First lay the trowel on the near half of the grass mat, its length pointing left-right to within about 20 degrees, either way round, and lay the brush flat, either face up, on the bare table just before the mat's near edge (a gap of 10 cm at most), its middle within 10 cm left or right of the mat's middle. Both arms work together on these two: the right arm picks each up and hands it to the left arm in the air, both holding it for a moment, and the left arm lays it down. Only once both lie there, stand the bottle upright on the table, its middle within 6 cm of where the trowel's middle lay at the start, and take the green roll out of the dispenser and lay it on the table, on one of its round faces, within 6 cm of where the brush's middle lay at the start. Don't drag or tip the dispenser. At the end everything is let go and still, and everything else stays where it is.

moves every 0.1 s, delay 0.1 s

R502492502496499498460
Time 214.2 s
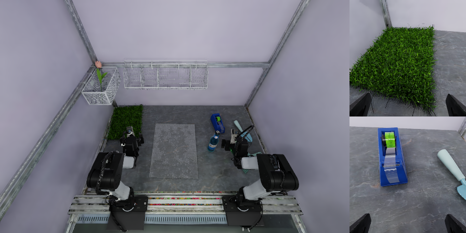C550 R593713378504547588600496498093 L428705381470533590596509528093

R504483504493499496460
R512478513488498494478
R520478520484497492500
R525494520477495491500
R525509515472493492500
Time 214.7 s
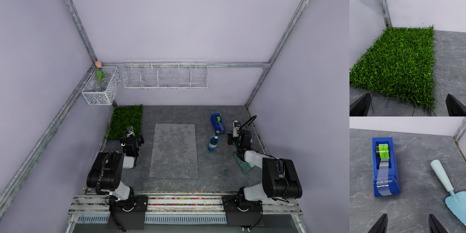C550 R598704384506554584600491498052 L428705381470533590596509528093

R524521512468491493500
R523523511467490495500
R523520512469489496500
R522517512470488498500
R522517510471487500500
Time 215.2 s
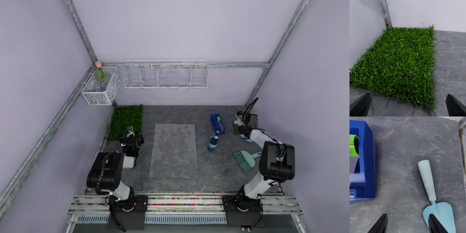C550 R611706396506577563598484509052 L428705381470533590596509528093

R519517507472488502500
R511515499477490502500
R507514494480491503500
R504512493482492504500
R506509498485493504500
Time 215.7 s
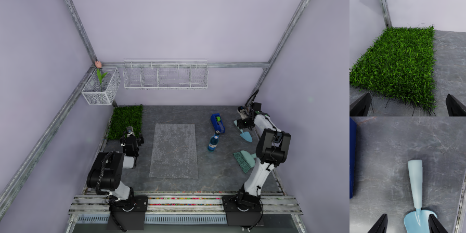C550 R619709403501590543597488522052 L428705381470533590596509528093

R506508498487494504500
R503508495488495504500
R502507495489495504500
R502506496490496504500
R502506497491496505500
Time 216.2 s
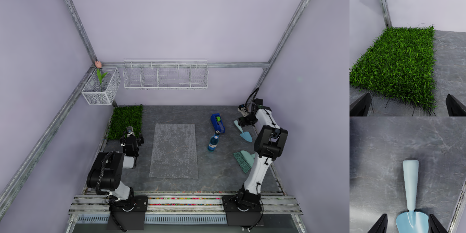C550 R623710406498594533596493528052 L428705381470533590596509528093

R503506497491496505500
R501506495492497504500
R499506493493497504500
R496506491494498504500
R496505493495498503500
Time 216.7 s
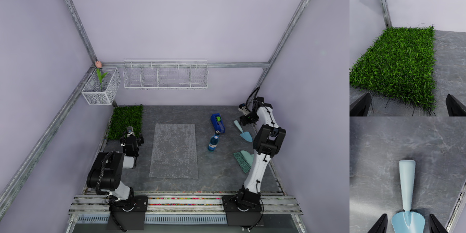C550 R625710407495596527595496530052 L428705381470533590596509528093

R497504495496499503500
R498504496497499502500
R498504497498499502500
R499503497
R499502498
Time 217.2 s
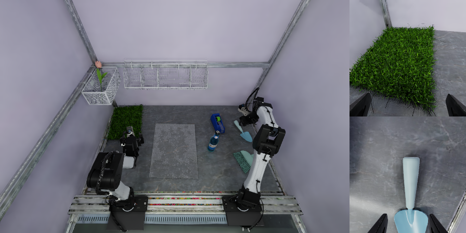C550 R624711406493597524595499532052 L428705381470533590596509528093

hold
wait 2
R503512502
R506522503500499500500
R506530504
R505532503
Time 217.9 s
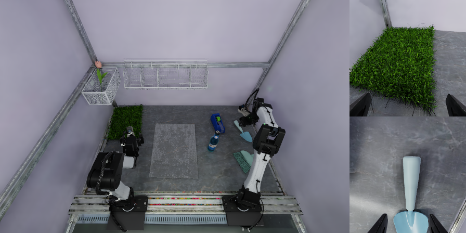C550 R625714405492597523595500532052 L428705381470533590596509528093

R503526504501498499500
R502514506503498499500
R502509507503499499500
R501509506
R501512504
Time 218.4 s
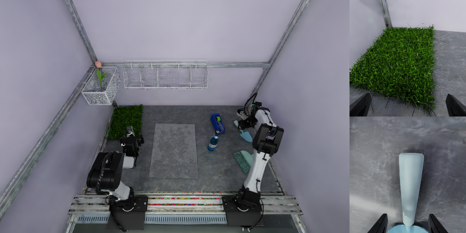C550 R626722406491597523594501534052 L428705381470533590596509528093

R501514502
R500514501
R501513502
R501511503
R501508503
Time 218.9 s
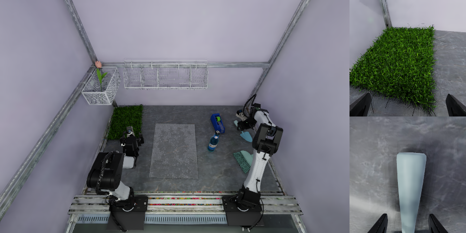C550 R626726406491597522594501534052 L428705381470533590596509528093

R500506502
R500504501
R500503501
R500503501
R500503501
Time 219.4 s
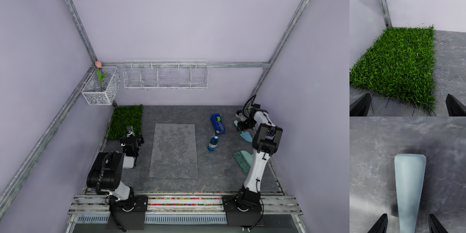C550 R626727406491597523594500534052 L428705381470533590596509528093

R500502501
hold
hold
hold
hold
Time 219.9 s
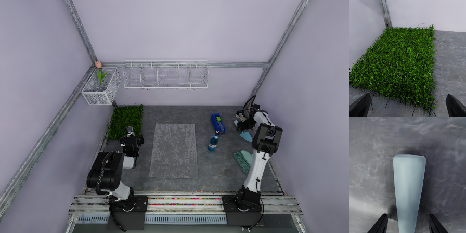C550 R626727406492597524594500534052 L428705381470533590596509528093

hold
R500500499500500500460 L500500500500500500467
R500500499500500500460 L500500500500500500467
R500499500500500500467 L500500500500500500483
R500499500500500500480
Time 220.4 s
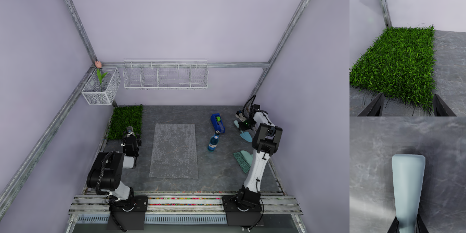C550 R626728406492597523594500534020 L428705381470533590596509528061

R500498500500500500480
R500499500500500500480
R499485500502499501490 L507490501503505497500
R498471500504498502490 L513479502506510494500
R493459501508496505490 L523472503509515491500
R487447502511495507490 L528469504512517489500
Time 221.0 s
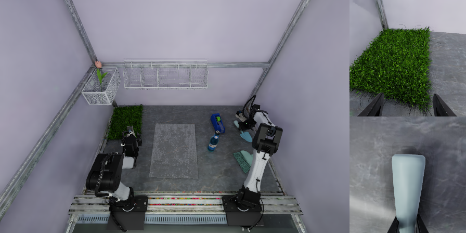C550 R625728406490597523594502534020 L430702381476531592597506524061

R482438505515494508490 L533474504511519489500
R476437504516493509490 L536477503511520488500
R472443503516492510490 L539472504512520488500
R469449502516491510490 L540467505514521488500
R466452503516490510490 L541465505515522488500
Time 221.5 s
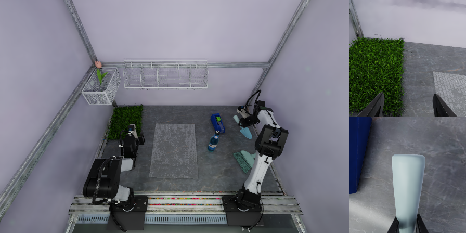C550 R619712406478591535591507540020 L441696383500524597600492502061

R464451504517490510490 L542463505515522488500
R461450505518489510490 L543464505515523488500
R459449504518489511490 L544466506514523489500
R459450503518488511490 L544465507514524489500
R459451502518488511490 L544462507514524490500
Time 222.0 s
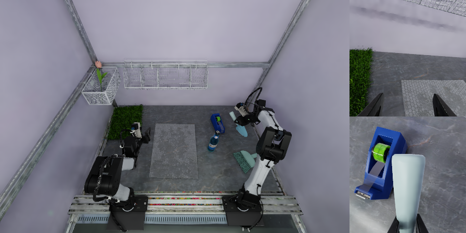C550 R607701405463582544586512550020 L456689384527511596595480476061

R458452500517488511490 L544461505514524490500
R457453498517488511490 L544462504514524491500
R457453497517487511490 L544464503513524491500
R457453495517487511490 L543466502513525492500
R458453494517487512490 L542466501512525493500
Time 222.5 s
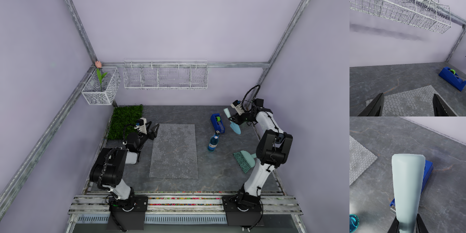C550 R593691403447570548577516562020 L471680386553497585582474448061

R457454492517487512490 L542467500512525494500
R457455491516486512490 L542468499512525494500
R456455490516486512490 L542470498511525495500
R456456489516486512490 L542473497510525496500
R457458487515486512490 L541473496510524497500
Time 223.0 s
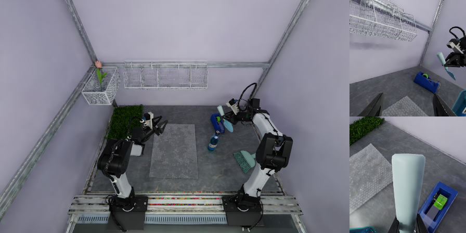C550 R578681400431555547564516575020 L487671388574483565561476424061

R457458486515485512490 L540474496509524497500
R458458485515485512490 L540477497508524498500
R457459484514485512490 L539478497508524499500
R457460482514485512490 L539480497508523500500
R457461482514484512490 L538482496507523501500
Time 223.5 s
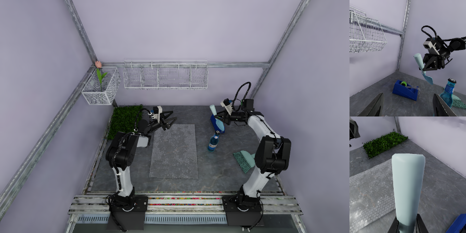C550 R563674395418540540548514586020 L502662388589475538535485408061

R458462481513484512490 L538483496506523502500
R458463482513483512490 L538485496506523503500
R457465481513483511490 L538486497506522504500
R470469485511488509490 L526494497502516504500
R473473487510489508490 L524497497501514504500
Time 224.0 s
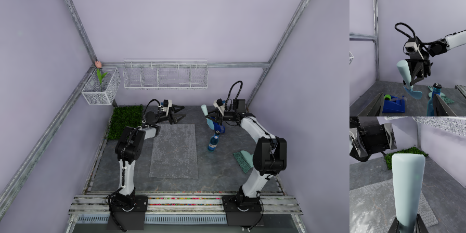C550 R547668390407526526529510595020 L517654388596474509508498400061

R475475489510490508490 L522499499500513505500
R474475490510490507490 L523498502500513505500
R479479490508491506490 L518501501498510504500
R483483494506493505490 L516503500496506503500
R485487497505495504490 L514504501496504503500
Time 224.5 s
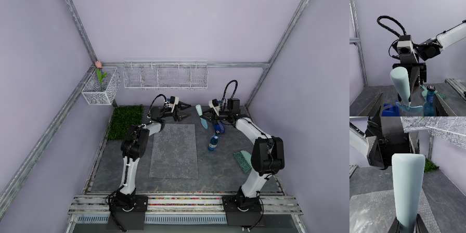C550 R539664387403518517518505598020 L524651386597477493494504400061

R484490498504496503490 L514502502496502502500
R484493498504496503490 L514501503497502502500
R486496499503496502490 L513502504497501501500
R488497499502496502490 L512501505
R488497499502497502490 L511502505
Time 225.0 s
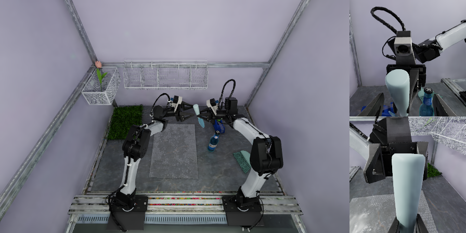C550 R534662387402515514514502599020 L528651385597479490490502401061

R488494500503497502490 L511502505499500501500
R491493500503497502490 L508502506
R494494500502498502490 L506502506
R496494500502499502490 L504503506
R496492500503499501490 L504503506
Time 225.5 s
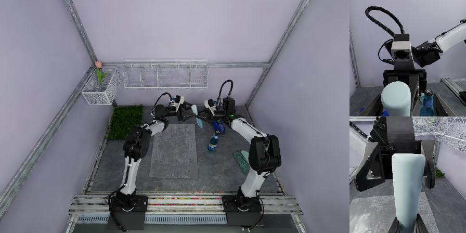C550 R532663387402514512512502599020 L530650385597479489489502401061

R496493499 L504503505
R496494499 L504503505
R497494499 L503502504
R498494500 L502500503
R499495500 L501499502
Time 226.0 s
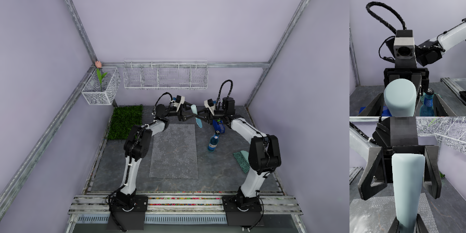C550 R531662387402514511512501599020 L531652386597480489489501401061

R499495501 L500498502
R499495501
R500496501
R500497500
hold
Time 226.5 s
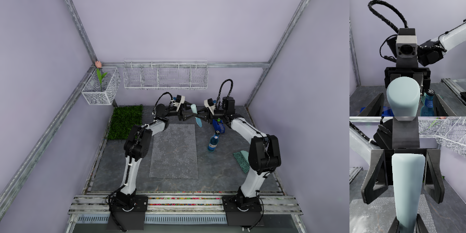C550 R531661387402514511511500599020 L531651386597480490490501401061

hold
hold
L500500502500500500460
L500500503500500500460
L499500503500500500460
L499501501499501500474
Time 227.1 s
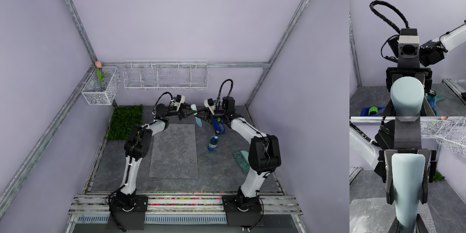C550 R531661387401513511511499599020 L532651387597479490490501401026

L499501501499500500475
L499501501499500500475
hold
hold
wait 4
R500500500500500500525
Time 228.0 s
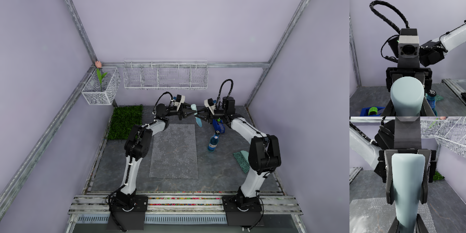C550 R531661387402513511511500599020 L532651387597479490490501401026

R500500500500500500525
R500500500500500500521
hold
L500498499
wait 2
R513499499497503499500 L486502501501497500490
R525498498495505499500 L472506503501494500490
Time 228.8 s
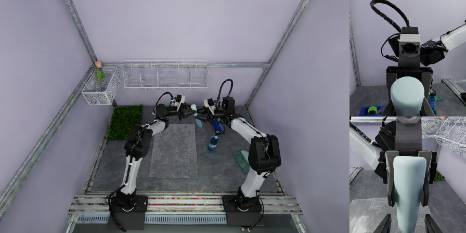C550 R531661387402513511511500599043 L532652387597479490490500401026

R534498496490510497500 L461508503501487501490
R539499495486514496500 L453500504503481500490
R538505492482516495500 L452488501508478501490
R535511491479517495500 L456484501511477503490
R536517491476519495500 L457491503510476506490
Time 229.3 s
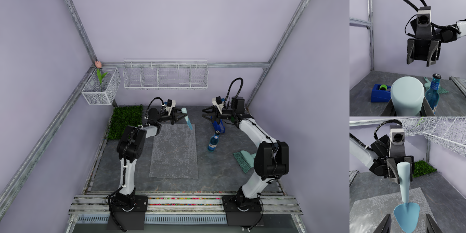C550 R542657385404518523524509597043 L517661390598483509508493401026

R536520492475520495500 L458501506508476508490
R536522491475520496500 L457508507506476511490
R536522491476520496500 L457511507505477514490
R536524490476520496500 L457511506505478517490
R536524490476520497500 L457511505504479518490
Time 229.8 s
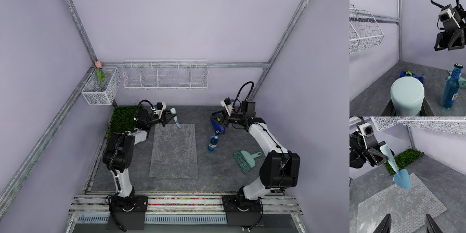C550 R555660382413530539547530583043 L500664393592493538538499407026

R535525488476520497500 L458514504503481521490
R535527488476521497500 L458518503501482522490
R534528487476521497500 L459520502500484524490
R534528487477521497500 L459521500499486525490
R534529486477521498500 L460522498498488526490
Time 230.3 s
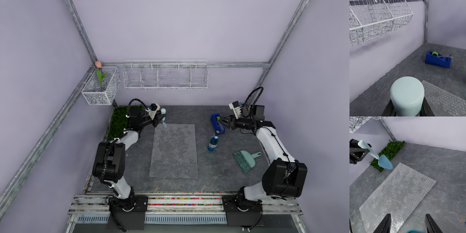C550 R568665379425543550566545560043 L484670397579514560559512420026

R534529486477521498500 L460519498498489527490
R534530485477521498500 L461514499498492527490
R533530485478522498500 L462508500498494528490
R533532484478522498500 L462507500498496528490
R533532484478522498500 L463508498497497528490
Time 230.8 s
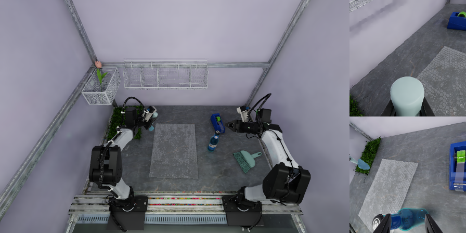C550 R580672375440558556579554529043 L468681399559542568565526428026

R533531485479522498500 L464512497494499528490
R533532484479522498500 L464515497492500527490
R532533483479522498500 L465518498491502527490
R532532482480523497500 L465524497488503526490
R532533482480523497500 L466526496487504526490
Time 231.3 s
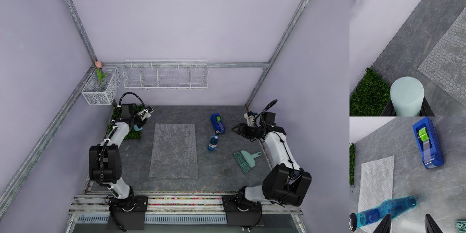C550 R592680371456571555583555495043 L454686401538564567556541428026

R532533482480523497500 L466524496486506525490
R533533482480523497500 L467522496486507524490
R533534482480523497500 L467521496485508523490
R533538481479523498500 L469522494483510522490
R532541480479524498500 L470523493482511521490
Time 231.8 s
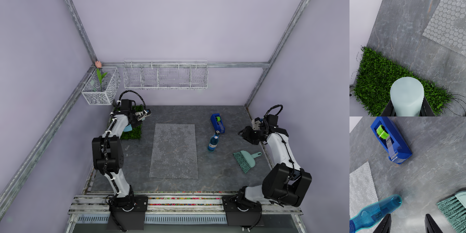C550 R603688367473582550580548463043 L441695402517583553540543419026

R532542480478524498500 L471524492481512520490
R532541479479524497500 L472525491480512519490
R533540480479524496500 L474526490479513518490
R532539479479524496500 L475526490479513517490
R532539478479523496500 L477526489478514515490
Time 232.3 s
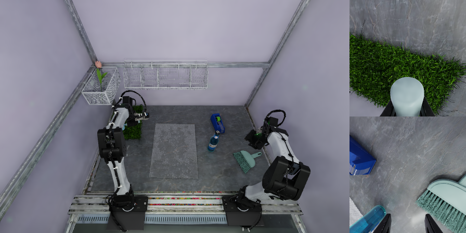C550 R614698363488592537567535434043 L430705404499594533519532407026

R533538478480523496500 L479527488477515514490
R532535478481523495500 L483527487477515512490
R530530480483521495500 L488525485478513509490
R525525482485517495500 L493520485481512507490
R522520485487514495500 L497516485485509504490
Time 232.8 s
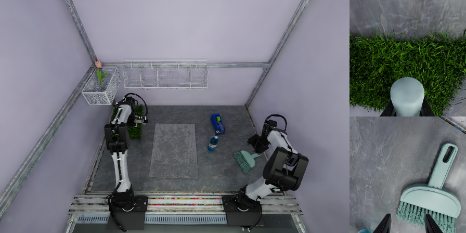C550 R624710357499598520548518414043 L422716405485598513501513401026

R520515487489512496500 L500513486490506502490
R517512489490510496500 L502512488493504500490
R515512488491509497500 L503512491494503499490
R513512488491507498500 L504514491495503498490
R512512487491507498500 L504515492495503498490
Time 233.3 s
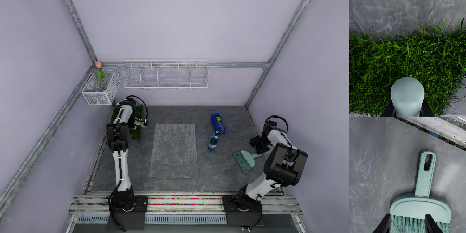C550 R629714356505599512538509408043 L420720403481598506497506400026

R512511488491507498500 L504516492495503498490
R511511488492506498500 L504515493496503498490
R509509489493505499500 L504513493496502498490
R507508489494503499500 L505510493496502498490
R506507490494502499500 L504507494496502498490
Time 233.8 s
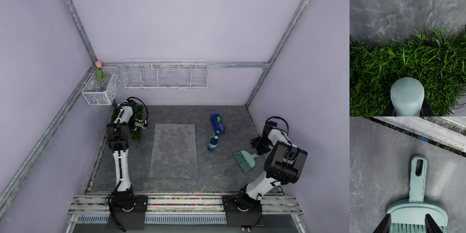C550 R631715355507599508533505406043 L420723403480598505496505400026

R505507491494502499500 L505506493496502498490
R505507491494502500500 L505506493496502498490
R504507491494502500500 L505506493496502497490
R503506492495501500500 L505506494496502497490
R502504494497501500500 L504505494496501498490
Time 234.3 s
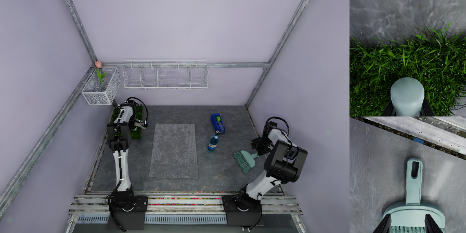C550 R632716354507600505532502405043 L420724403480598505495504400026

R501501497 L504503495497501498490
L503500497
L503498499
L502498499
L501498500
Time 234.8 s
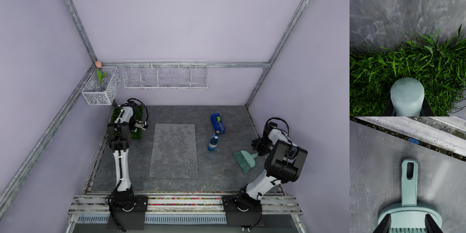C550 R633717353507600503531501405043 L421725401482598502494501400026

L501498501
L500498501
L500498502
L500498502
L499498502
L499498502
L499498502
R501506500 L499498502501500500535
R502511499 L499498501501500500535
R502516499 L499499501501500500527
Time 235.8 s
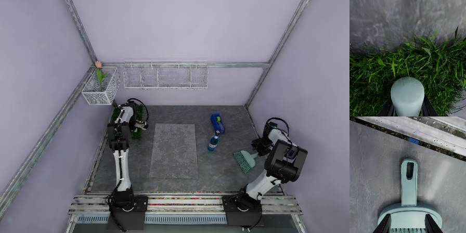C550 R633717352507600503531500405043 L421725401482598501494500400045

R502520499500498500500
R501521499 L499488500
R500518500 L500479500
R500515501 L500473500
R500510501 L500478498
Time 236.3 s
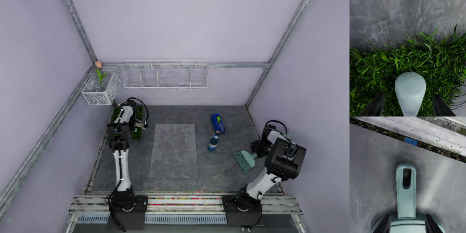C550 R634723352507600501530499405043 L421723402482598502494501400060

R500510501 L500481495
R499510500 L500482494
R499510499 L500479497
R498510498 L500480497
R499509499 L500483496
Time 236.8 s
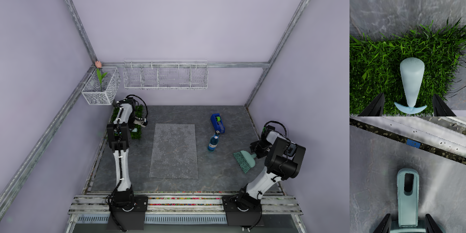C550 R634725352507600502530500405043 L421717402482598502494501400060

R499509498 L500485495
R499509499 L500484497
R498508498 L500484498
R498507498 L500489497
R498506498 L500493496
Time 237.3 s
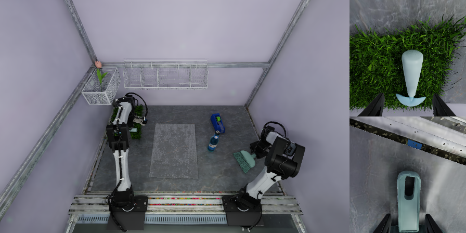C550 R634727353507600502530500405043 L421713402482598503494502400060

R498505498 L500496496
R498505498 L500496497
R498505497 L500496498
R498504498 L500496498
R499502499 L500496498
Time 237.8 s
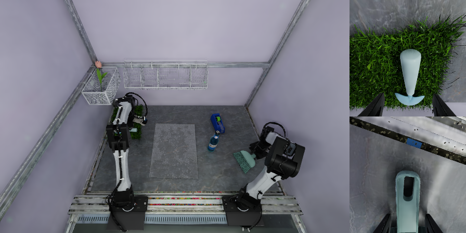C550 R634728352507600502531500405043 L421712401482598502494501400060

L500496499
L500496499
L499496500
L500496500
L500496500
L500496501
L500497500
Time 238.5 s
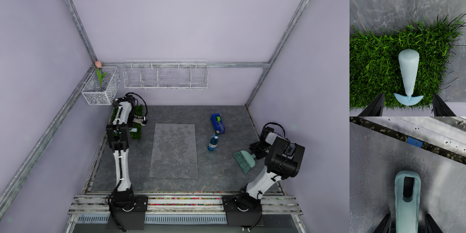C550 R634728352507600502532500405043 L421712401482598501494500400060

hold
hold
hold
L500502500
L500502500
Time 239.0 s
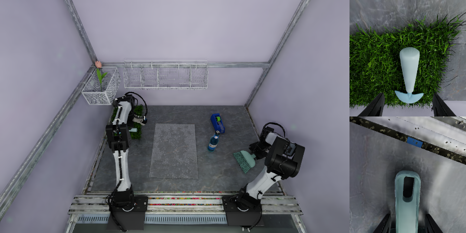C550 R634728352507600502532500405043 L421711401482598502494501400060

L500502500
L500502500
L500502500
L500502500
R500500500500501500460 L500502500
R500500500500500500460 L500502500
R500500500500500500476 L500502500
R500500500500500500476 L499502500
R500500500500500500476 L499502500
R498486498502498500490 L501493500504497498500
R496473496504495501490 L503484500508494495500
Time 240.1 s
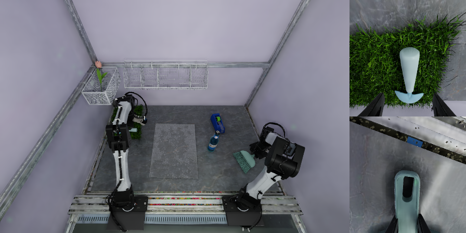C550 R634728352507600502532500405024 L421711401482598502494501400060

R490463491509489501490 L506475499513492493500
R485456487513484501490 L508466502518490491500
R479458483514480502490 L509464503520489489500
R476461483513478503490 L510468505520488488500
R474465485513477503490 L513473504519488487500
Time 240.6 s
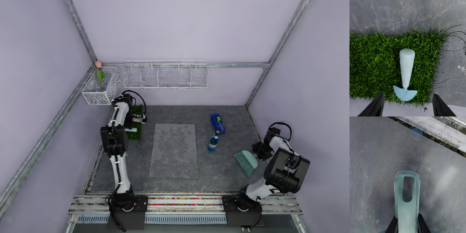C550 R630715348505599516544512411024 L425703397491599513502513401060

R473466485514477503490 L515477503518488486500
R471466485514477504490 L517476504518489484500
R470466485514477504490 L518474505519489483500
R468466486515476504490 L519473505519490483500
R466468486515476504490 L520474504518491482500
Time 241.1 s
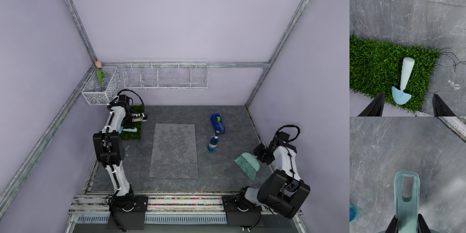C550 R621702341497594534564528428024 L431695393505596529517528405060

R464468487515476504490 L521474504518491481500
R463468488515475504490 L522474504517492480500
R461468489515475504490 L523474503516493480500
R461467489515476504490 L524473504516493479500
R461464491516476504490 L525473502516494479500
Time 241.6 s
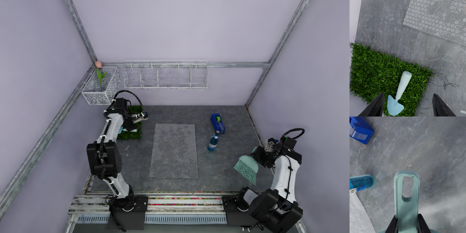C550 R609691336484587547579540453024 L440688389522587544532536413060

R461461493518476504490 L526473502515495478500
R461459495519476504490 L527472502515497478500
R459459496519476504490 L528472503514498477500
R458460497519477504490 L529472501513499477500
R457460498520477504490 L530471500513500476500
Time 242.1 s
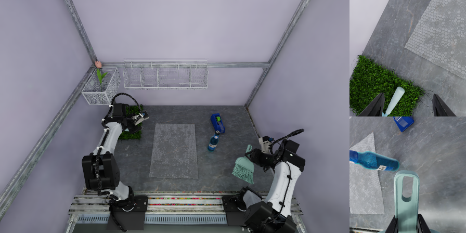C550 R596680332467577555585549482024 L449682385538574555546537419060

R455461499520476504490 L532471499513502476500
R455461500520477504490 L533470499512503476500
R455462502520477504490 L534469499511505476500
R455462504520478505490 L533469498511505476500
R457462508521480505490 L534470496510506476500
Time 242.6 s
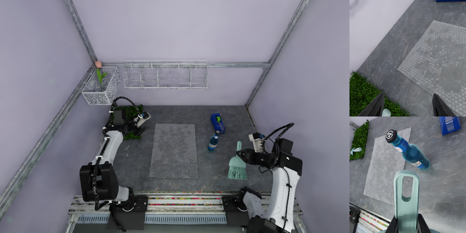C550 R580671331449566555584552516024 L459676381557556560554529421060

R458461511522481505490 L534469495510507477500
R459463515522482506490 L534468495509509477500
R459466517521482506490 L534467494509510477500
R459469520521482507490 L534468493508511478500
R459472522521482507490 L535468492508512479500
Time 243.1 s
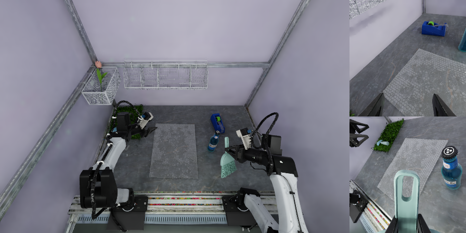C550 R563662332432553550573548549024 L472671377574536557554517418060

R460474525521483507490 L534468491507513480500
R460474526521482507490 L534468490507514480500
R460474527523482507490 L533470490506514481500
R459475528524481507490 L534472490506515482500
R459477527524480507490 L534476491504516484500
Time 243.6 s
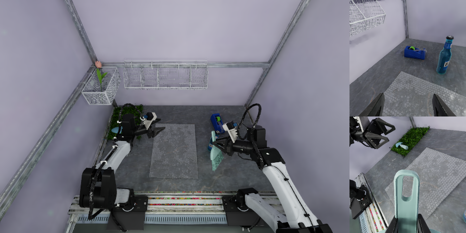C550 R548660341419543540557542571024 L485663371588516544543508410060

R460478527525479507490 L533479492503516485500
R461477526527478508490 L533480491503517486500
R461475526528478508490 L533480491503517487500
R461472527529477509490 L533481491503517488500
R462470527530477509490 L532480492503517489500
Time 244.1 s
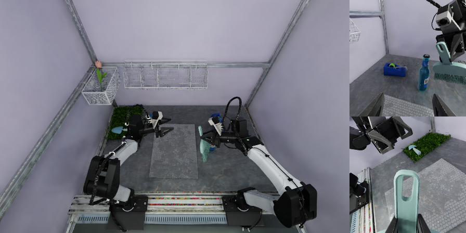C550 R534664352410535525537534587024 L498659367597501524524500403060

R473470517526482508490 L522479496505512492500
R476474513524483508490 L520478498506511493500
R477476511523484507490 L519480498506510494500
R476479513521483507490 L521484499504510495500
R481482509517487506490 L515489500503507496500
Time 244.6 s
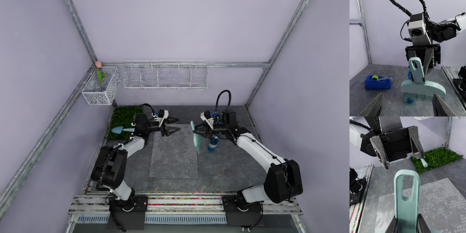C550 R525663361405527513518518597024 L508655364600493506506498400060

R483482504515489506490 L512490502503504496500
R484481501514491506490 L511491503504502497500
R483480502514491505490 L512492504504501497500
R484482503512492505490 L511492504504500498500
R485483503511493505490 L510493506503499498500
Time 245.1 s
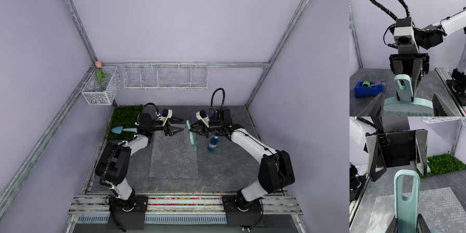C550 R521663363403525506509510599024 L513654363600491499499498400060

R486484502510493505490 L510494507503498498500
R486484502510493505490 L510496509502498498500
R487483502510494505490 L509497510502497498500
R490483501510495504490 L507498511502497498500
R492482500509495504490 L505498510502497498500
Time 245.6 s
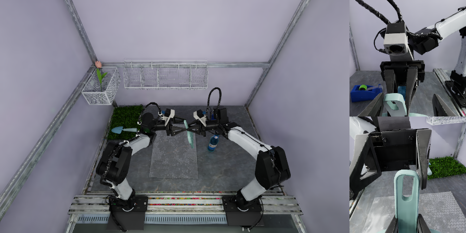C550 R517664364403524503505508600024 L515652362600491497497498400060

R494482500508496504490 L503497510502497498500
R494483500507496504490 L503497509502497498500
R494485499506496504490 L503497509502497498500
R494485499506496504490 L503497509503497498500
R495487499506497503490 L502497508503497498500
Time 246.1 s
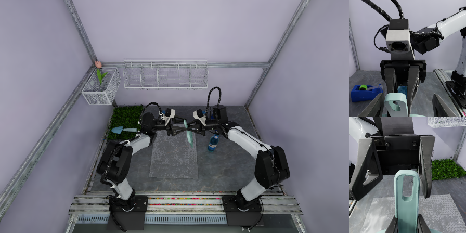C550 R517663365403523502503505600024 L516653363600491498498498400060

R497491499504498502490 L501496504503498499500
R499495500503499501490 L500496502
R500498500 L500497500
hold
hold
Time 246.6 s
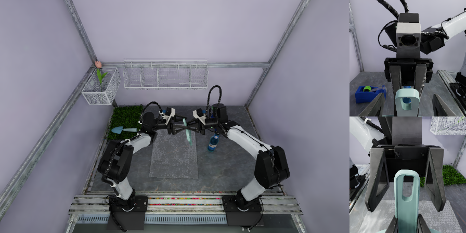C550 R516660364402520501501500600024 L516652365599490500500500400060

hold
L501500500500500500460
L503500501500500500460
L503499501499500500460
L502500501499500500477
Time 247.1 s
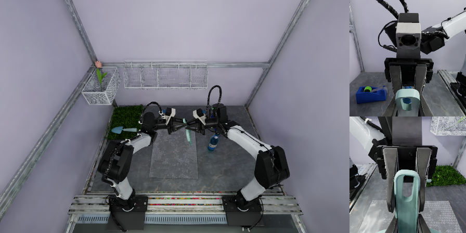C550 R516660364402520501501500600024 L517652365599490500500501400023

L502500501499500500478
L502500501499500500478
L502500501
L502500501
L502500501
L502500501
L502500501
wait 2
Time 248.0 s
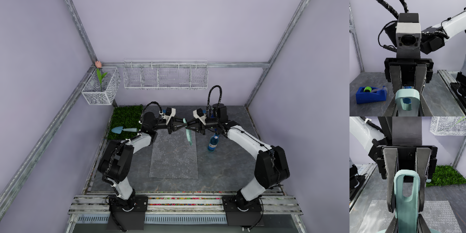C550 R516660365402520501501499600024 L517652365599490500500501400023

R499500500499500500538
R499500500499500500538
R499500500499500500530
L497502501
R501500502 L495503501
R501500502 L496503501
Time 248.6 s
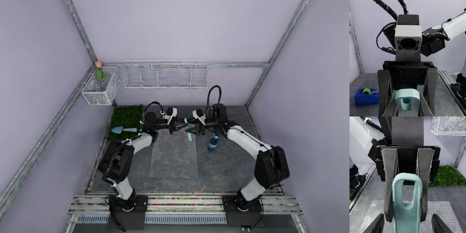C550 R515660364402520500500499600060 L519651364599489500500501400023

R501500502 L497502500
R509499502 L483504500500497501490
R517498502 L470507499500494502490
R521497501498504497500 L460510496500488504490
R523495499496507495500 L458505491502485505490
R522491496496509494500 L460502487505483507490
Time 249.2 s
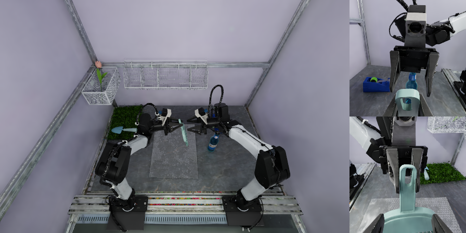C550 R519660366402522503504502600060 L509656367599493510509496401023

R522487497496511493500 L461506490505481509490
R522487500496512492500 L461516493502480512490
R521490502495512491500 L461523494500480514490
R521493502493512491500 L462528493499480517490
R522495502493513491500 L462530491499481519490
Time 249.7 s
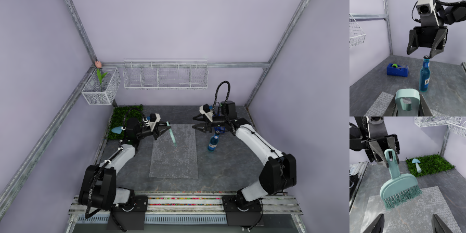C550 R526655367406530515518506598060 L493657364594503534534503406023

R522494501493513491500 L462532490498483521490
R522493501493513491500 L462535489497484522490
R522492501493513491500 L462537487495486523490
R523493501492513491500 L464537486495487524490
R524495501492514491500 L464536485494489525490
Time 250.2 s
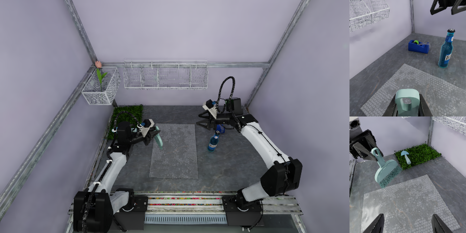C550 R532652370413541527533509594060 L477666362579525556555512417023

R524496500492514491500 L465532485495491526490
R524498499491514491500 L465529485495493527490
R525498499492514491500 L466525485495495527490
R526500498492514492500 L467523485495497527490
R527503497492514492500 L467523484494499527490
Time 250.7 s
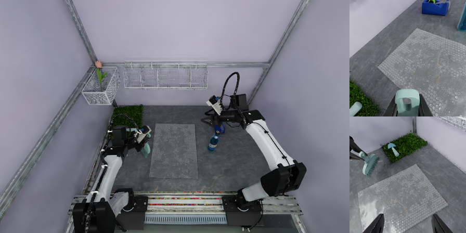C550 R540649372423552537549512586060 L463679359558553562560523423023

R526507494492513492500 L468523484493500527490
R525507493493513491500 L468524485492501526490
R523509491493513491500 L469526486490503526490
R522509490494514492500 L469527486489504525490
R521511489494514492500 L470527486488506525490
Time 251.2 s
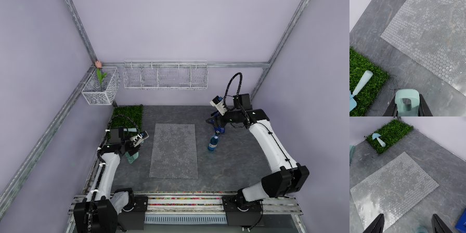C550 R548652372435562543563513576060 L450689355536575556553533422023

R520515488493514492500 L470525486488507524490
R519521488492514491500 L471525487487508524490
R517525488491514491500 L472525488486508523490
R515526487491513491500 L474525488485509522490
R515525486492513491500 L475525488485510521490
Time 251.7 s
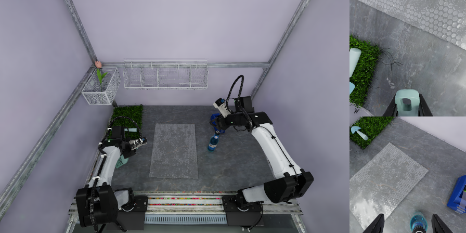C550 R554656370449571549577511563060 L439701351515591539538531413023

R515523486492514491500 L477525489484512519490
R515523485492514491500 L478526489483512518490
R515522485492514492500 L481527490482513517490
R516524485492514491500 L483527490482514516490
R516523486493514491500 L488526492482514514490
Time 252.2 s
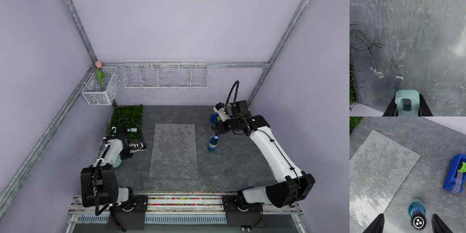C550 R558663367464579550586507550060 L429713347496598517521517404023

R515521486493513492500 L491524494483513512490
R514517488494511493500 L494518496487511510490
R513513489495509494500 L496514497492508506490
R511512490496507495500 L498510498496506504490
R510511490496505496500 L500510498498504502490
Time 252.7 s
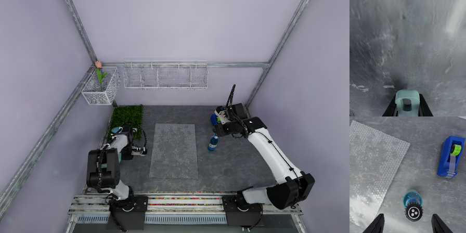C550 R561668365477584549592504538060 L426723346484599501508502400023

R509511490496504496500 L502511497498503501490
R508510490497503497500 L503513494497503500490
R507510490497503497500 L503514492496503500490
R507510490497503497500 L503514491496503500490
R507508490497503497500 L503512491496502500490
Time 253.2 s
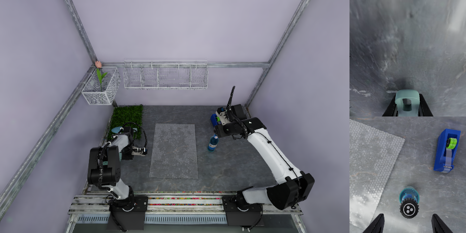C550 R563669365481585548594502533060 L425726348482598502507503400023

R505507490497502497500 L504509491497502499490
R504507491497501497500 L504507491497502499490
R504506491498501498500 L504505490496502499490
R504506492 L504505490496502499490
R503506492 L504505490496502499490
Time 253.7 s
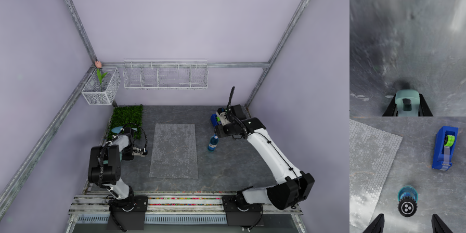C550 R564670364483586548595501531060 L425727348482598502507504400023

R503504493 L504504490496502499490
R502503496 L504504491496502499490
R501502498 L503503493497501499490
L502502494
L501501495
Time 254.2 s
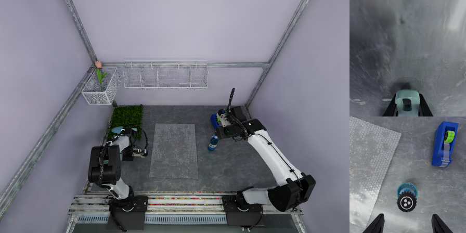C550 R564671362485587547595500531060 L426728347482598501505502400023

L501500497
hold
hold
hold
hold
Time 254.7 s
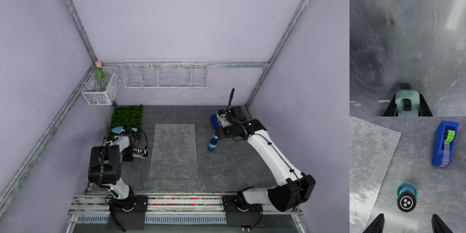C550 R564671362485587547595500531060 L426728345482598499505500400023

hold
R499507501 L500500501500500500538
R498514502 L500500501500500500538
R497519504 L500500501500500500529
R495517509502499501500
R495514512504499501500 L500487501
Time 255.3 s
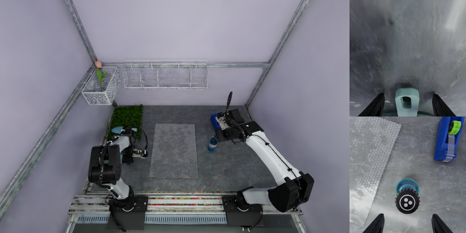C550 R565678361486589543595500531060 L426728345482598499505500400059

R495513514504499501500 L500476501
R495514514504499501500 L500467502
R495513514504499501500 L499464503
R495512514504500501500 L500467501
R495507512503500501500 L500478498
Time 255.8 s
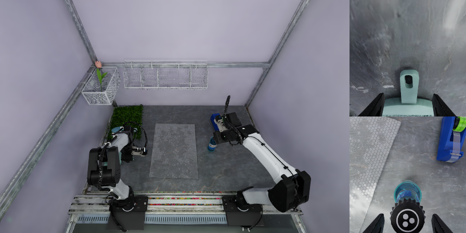C550 R564684362485588544595500531060 L426721346482598498505499400059

R496506512 L500481498
R496506511 L500482499
R497508510 L499480502
R497509509 L499480503504500501500
R497509509 L499481503504500501500
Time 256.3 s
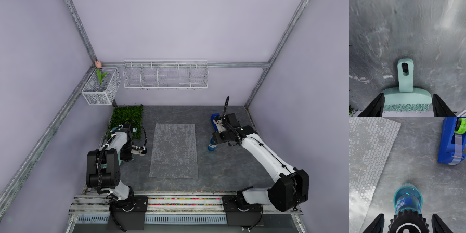C550 R563686363485588546595500531060 L426716345482598496505497400059

R497508509 L499482503503500500500
R497508509 L499482504503500500500
R497506508 L499485504503500501500
R498505507 L499488502503500501500
R498503507 L499490502503500500500
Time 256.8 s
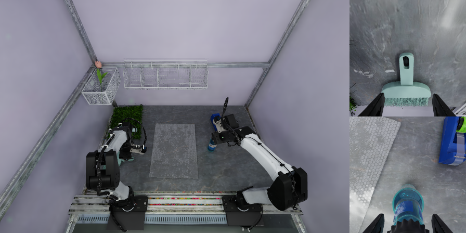C550 R563688364485588546595500531060 L426713345482598496505497400059

R498503507 L499490503504500500500
R498503507 L499491504504500501500
R498503506 L499491504504500501500
R498502505 L499492504504500500500
R499501504 L499495503
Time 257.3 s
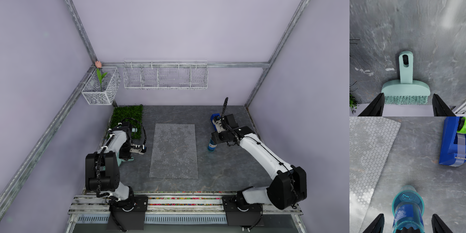C550 R563689365485588546595500531060 L426712345482598498505498400059

R499500502 L499498502
hold
hold
hold
hold
R500500500500500500460
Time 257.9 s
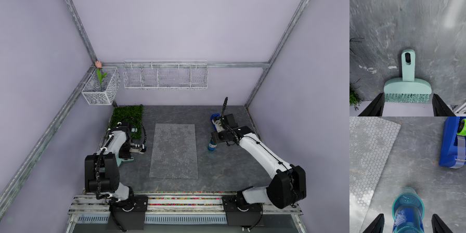C550 R563689366485587546595500531060 L426711345482598499504500400059

R500500500500500500460
R500500500500500500460
R500500499500499500469
R500500499500499500469
R500500499500499500469
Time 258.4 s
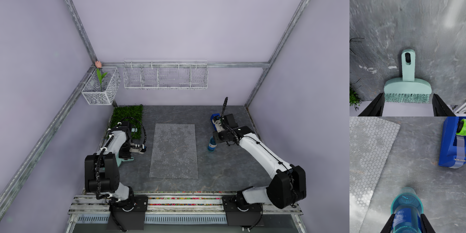C550 R563689366485587547595500531031 L426711345482598499504500400059

R504488502500501500490
R509476504500503500490
R521472511500507500490
R530468518502509501490
R537467526505510501490
R537467530507510502490
R535468531509509501490
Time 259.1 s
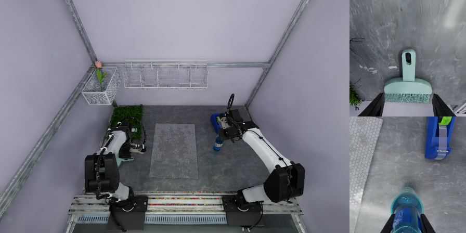C550 R573687368491591541598500520031 L426711346482598500504500400059

R534470531509508501490
R534471531509507501490
R535471532509508501490
R536472532509508501490
R536472532510508501490
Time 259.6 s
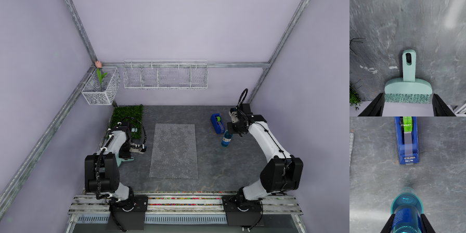C550 R588685376498591541600500506031 L426711346482598500504500400059

R536473532510508500490
R537473532510508500490
R537473533510508499490
R538474533510508499490
R539475532510508499490
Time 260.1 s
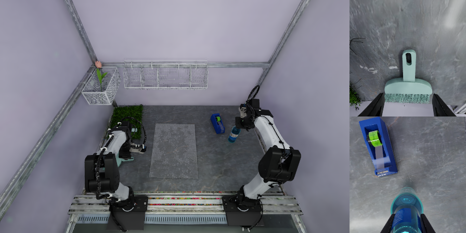C550 R603685385503591541600500492031 L426711346482598500504500400059

R540476531509509499490
R540477531509509498490
R540477531509509498490
R528476524510506498490
R527477522510506498490
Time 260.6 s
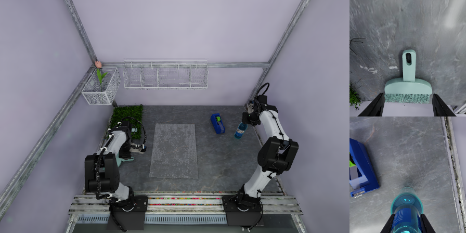C550 R618687394508591540598500481031 L426711346482598500504500400059

R525477520510507498490
R526477524510507498490
R523476521510506497490
R519479518510505497490
R515483515509504497490
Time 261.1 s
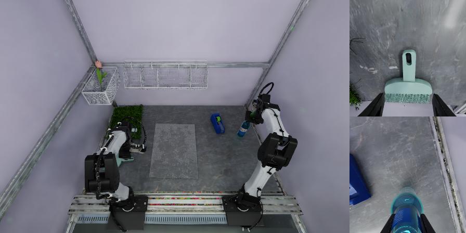C550 R624689397510591540597501475031 L426711346482598500504500400059

R514486515509504497490
R515489515509504497490
R515491515509504497490
R515494514508504497490
R514496512507504497490
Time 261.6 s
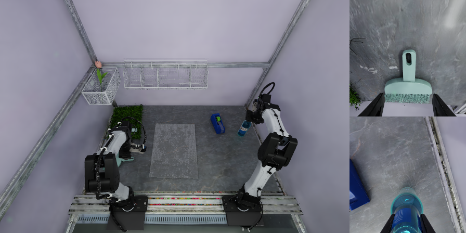C550 R626689399511590542596501473031 L426711346482598500504500400059

R513497510506504498490
R512497509505504498490
R511497507504503498490
R510497506503503498490
R510497506503502498490
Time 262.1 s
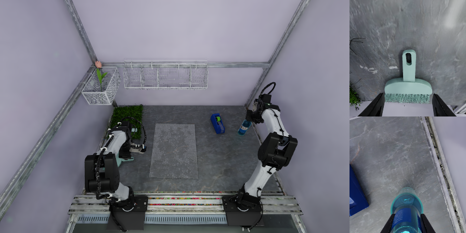C550 R627689400512589545596501472031 L426711346482598500504500400059

R510497506503502498490
R509497505503502498490
R507497504502502498490
R504497502
R502497501
R501497501
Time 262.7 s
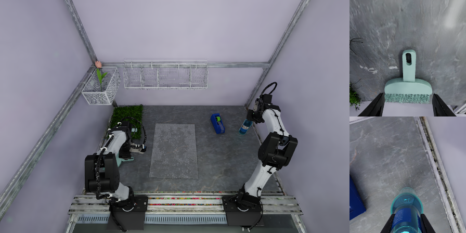C550 R629689401515588546595500470031 L426711346482598500504500400059

R501497500
R500497500
R500497500
R500498500
R500498500
R500497500
R500498500
R500498500
R500498500
R500498500501500500525
R500498500501500500525
R499498500501499501522
R497500498
R496501497
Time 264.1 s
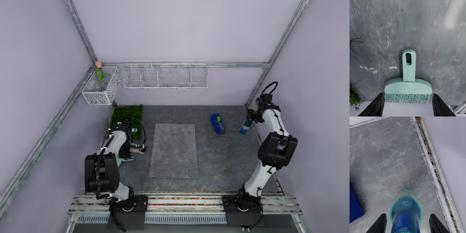C550 R630688402517586547595499469055 L426711346482598500504500400059

R496501497
R492498484
R488495471
R486493464497494498500
R486492465496488494500
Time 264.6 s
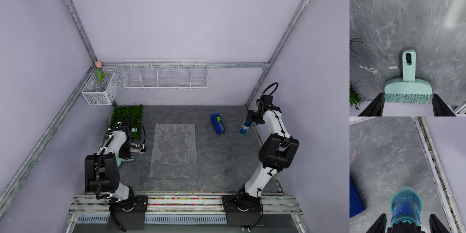C550 R629687398516587547595499469055 L426711346482598500504500400059

R484496472494482491500
R481506474491479489500
R476513479489477488500
R470516484488476488500
R469516491489475487500
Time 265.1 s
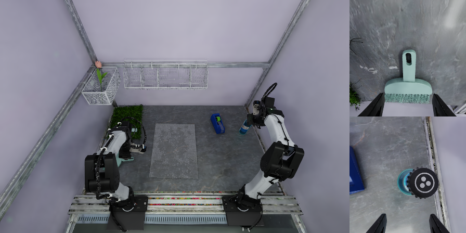C550 R623683390516586548599488489055 L426711346482598500504500400059

R472517495489476487500
R475518498490476486500
R476519500490477486500
R477522503489477486500
R478526506488477486500
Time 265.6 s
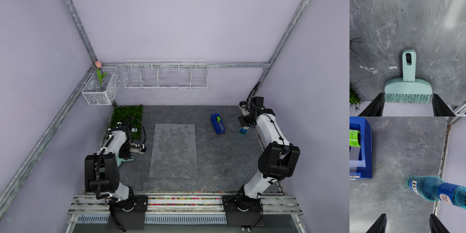C550 R612684392515587547594473519055 L426711346482598500504500400059

R480528509488476486500
R481525512489476486500
R481521513490476486500
R481519513491476486500
R481520513490476486500
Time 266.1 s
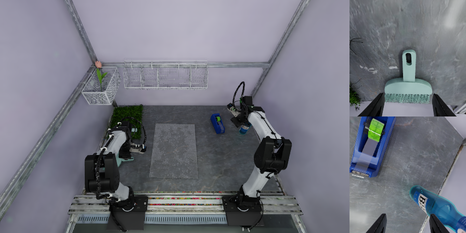C550 R604690397516589543579462548055 L426711346482598500504500400059

R481522512490476486500
R481522512489476486500
R481523511489476486500
R481523511489476485500
R481524510489475485500
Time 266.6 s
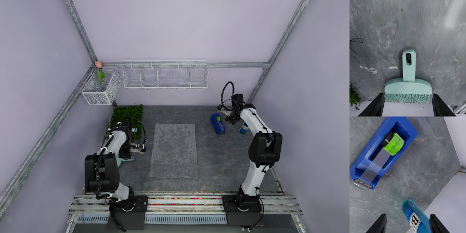C550 R597693404517588543556455570055 L426711346482598500504500400059

R481525509488475485500
R482525509488475485500
R482525509488476485500
R482526508487476485500
R482526506487477486500
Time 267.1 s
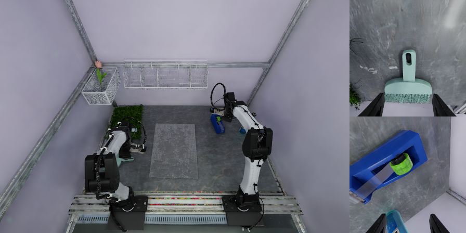C550 R590697412519588543526453585055 L426711346482598500504500400059

R484526503488479487500
R487525500488482489500
R492522496490487491500
R493521496491489492500
R493521495491490493500
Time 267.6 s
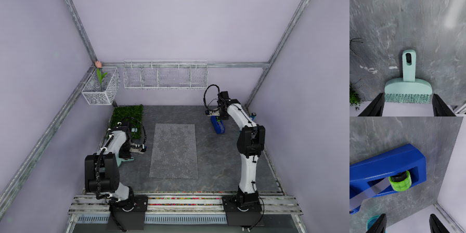C550 R586700416520588543502456590055 L426711346482598500504500400059

R491522496491490493500
R490523497490490493500
R490523496490490493500
R491522495490491493500
R494522492491494494500
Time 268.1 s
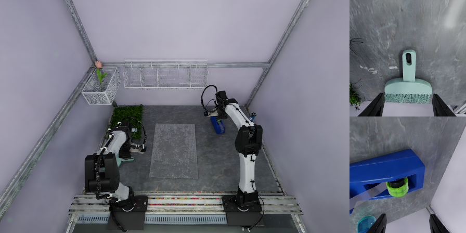C550 R583701418520588543490458590055 L426711346482598500504500400059

R496521491492496496500
R497520491492498497500
R498520491492498497500
R498520491492498497500
R498520491493498497500
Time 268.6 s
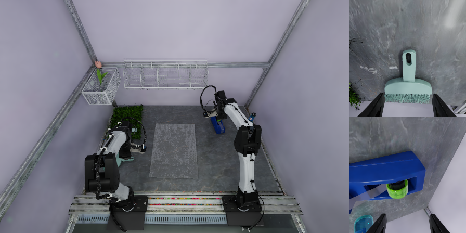C550 R582701418521588542487460591055 L426711346482598500504500400059

R498518492493499498500
R498512494495499498500
R499508495497500499500
R500502498
hold
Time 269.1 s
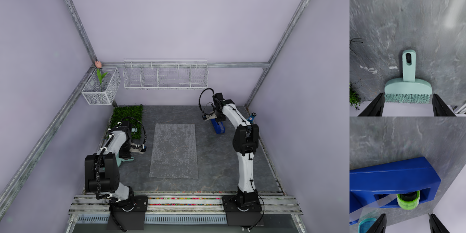C550 R582706416522590536484466593055 L426711346482598500504500400059

hold
R503507503500500500489
R505513505500500500489
R506518507501499500493
R505518507
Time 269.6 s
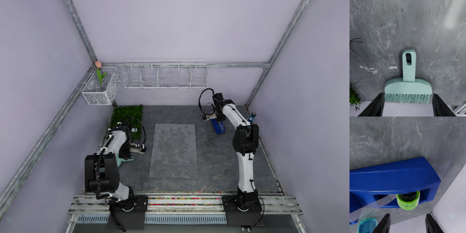C550 R582707416522590537484466593045 L426711346482598500504500400059

R505517507
R505514509
R506513509
R506514508
R506515507
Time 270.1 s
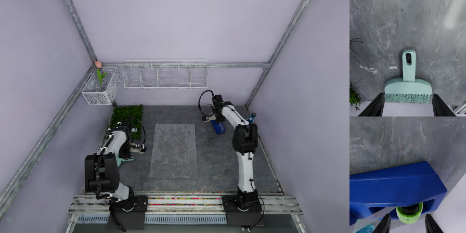C550 R582711418522590537482466592044 L426711346482598500504500400059

R506515507
R505513507
R505510506
R504507505
R503504504
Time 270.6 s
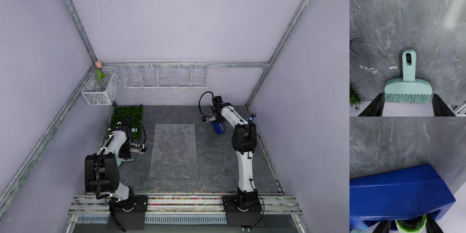C550 R583715419523590537482467593044 L426711346482598500504500400059

R503504504
R503504504
R503504503
R502504501
R500503500
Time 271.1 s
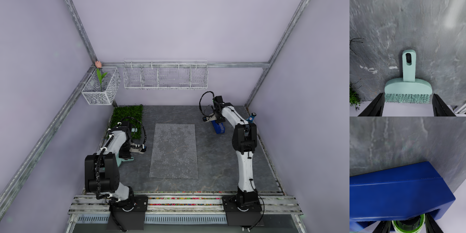C550 R584715420523590538483466592044 L426711346482598500504500400059

R498502500
hold
hold
hold
hold
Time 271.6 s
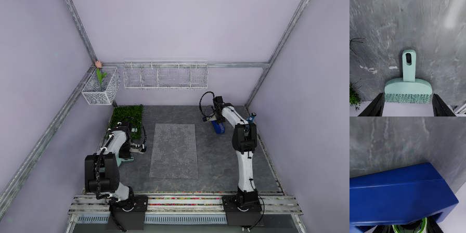C550 R584716420522590538483466592044 L426711346482598500504500400059

hold
R499499500500500500460
R500499500500500500460
R500499500500500500468
R500499500500500500468
R500499500500500500468
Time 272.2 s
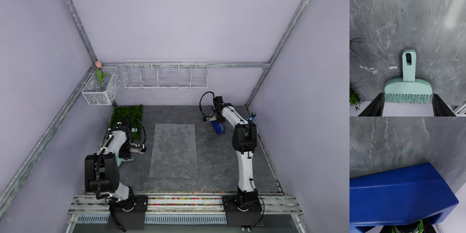C550 R584716420522590537483466592032 L426711346482598500504500400059

R500484499
R500470499500501501490
R506466488499506507490
R512469477499510514490
R518480461497514519490
R521478456499517522490
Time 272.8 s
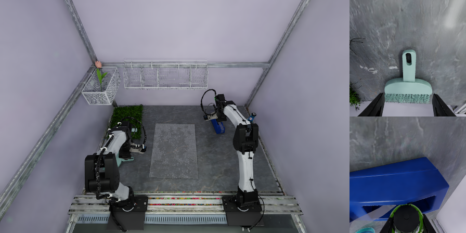C550 R585712417517592534489467594032 L426711346482598500504500400059

R523475459503519522490
R523478465506520522490
R517482468508519523490
R512486468508517524490
R511486470509517524490
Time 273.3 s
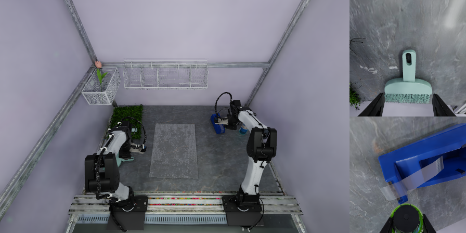C550 R596711397501596528520472594033 L426711346482598500504500400059

R512485473511517524490
R512485474512517524490
R512485474513517524490
R512487475514516523490
R512487475515516523490
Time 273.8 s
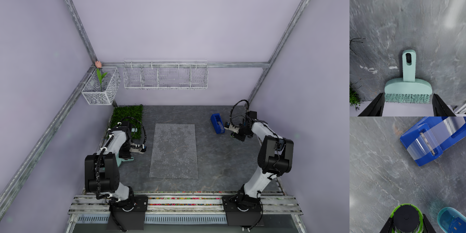C550 R603713381483592535549477584033 L426711346482598500504500400059

R512488476516516523490
R512488476516515522490
R513489476517515521490
R513489476517514521490
R513491476518514520490
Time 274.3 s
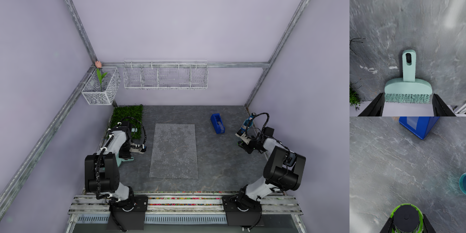C550 R611716366471582550573484567033 L426711346482598500504500400059

R513491476519513519490
R513493475520512518490
R513493476521512517490
R508489487518507512490
R506490490517505509490
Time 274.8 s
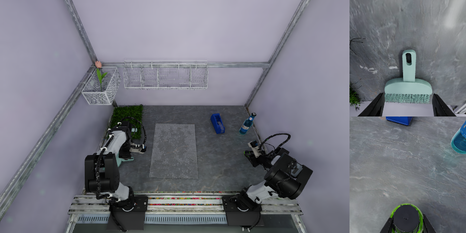C550 R619720351468565569589496545033 L426711346482598500504500400059

R506492492517504508490
R505499487515505509490
R502499490512503507490
R500498496511500504490
R499499500510499502490
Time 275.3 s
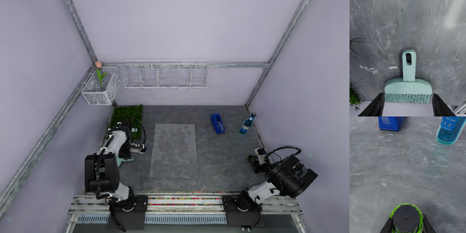C550 R622722346469553579593501536033 L426711346482598500504500400059

R498502499508500502490
R497502499507500501490
R499500500507500501490
R500501500506500501490
R500501499506501501490
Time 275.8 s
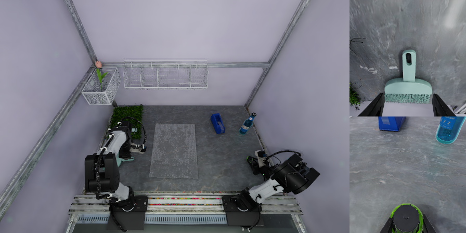C550 R622725345469548582594501535033 L426711346482598500504500400059

R498501499506501501490
R498499499505500501490
R498498500
R498498499
R498498499
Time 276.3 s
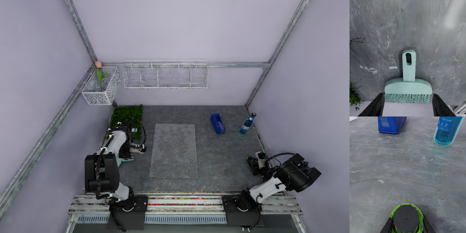C550 R622726345469544584594500534033 L426711346482598500504500400059

R498498499
R498498499
R498499499
R498499499
R498499499
R498499500
R499499500
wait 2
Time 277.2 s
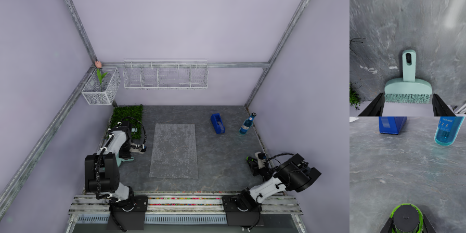C550 R622726345469543585594500534033 L426711346482598500504500400059

hold
R500499500500500500537
R500499500500500500537
R500499500500500500531
hold
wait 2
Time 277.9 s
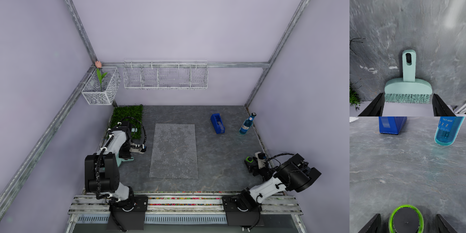C550 R622726345469543585594500534068 L426711346482598500504500400059

hold
R500487500
R500476500
R502467499
R503465498
R504467493
R502469488498500503500
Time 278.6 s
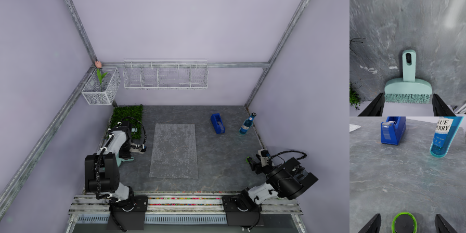C550 R623715345471543585594497534068 L426711346482598500504500400059

R500480489498499503500
R496490493498498503500
R495498497499498503500
R498499499
R501498501
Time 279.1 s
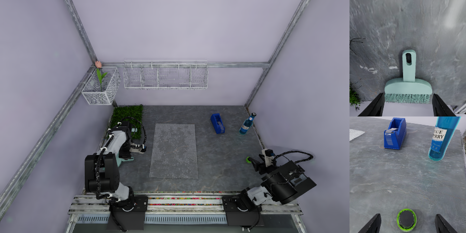C550 R623709342470544585594500534068 L426711346482598500504500400059

R502498501
R503498502
R502499502
hold
hold
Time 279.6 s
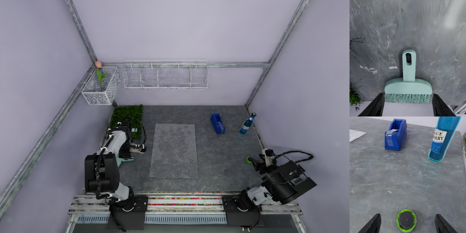C550 R623708342469543585594499534068 L426711346482598500504500400059

hold
hold
hold
hold
hold
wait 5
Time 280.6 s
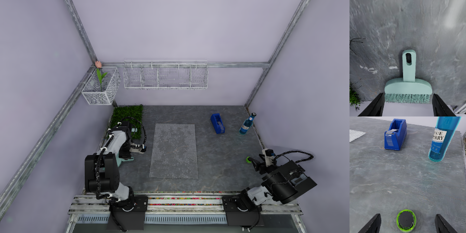C550 R623709342469543585594500534068 L426711346482598500504500400059

hold
hold
hold
hold
hold
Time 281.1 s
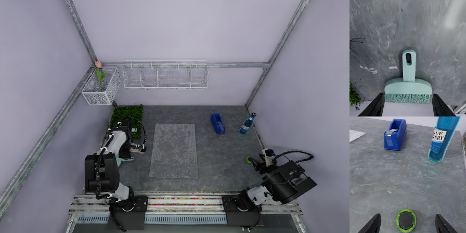C550 R623709342469543585594500534068 L426711346482598500504500400059

done
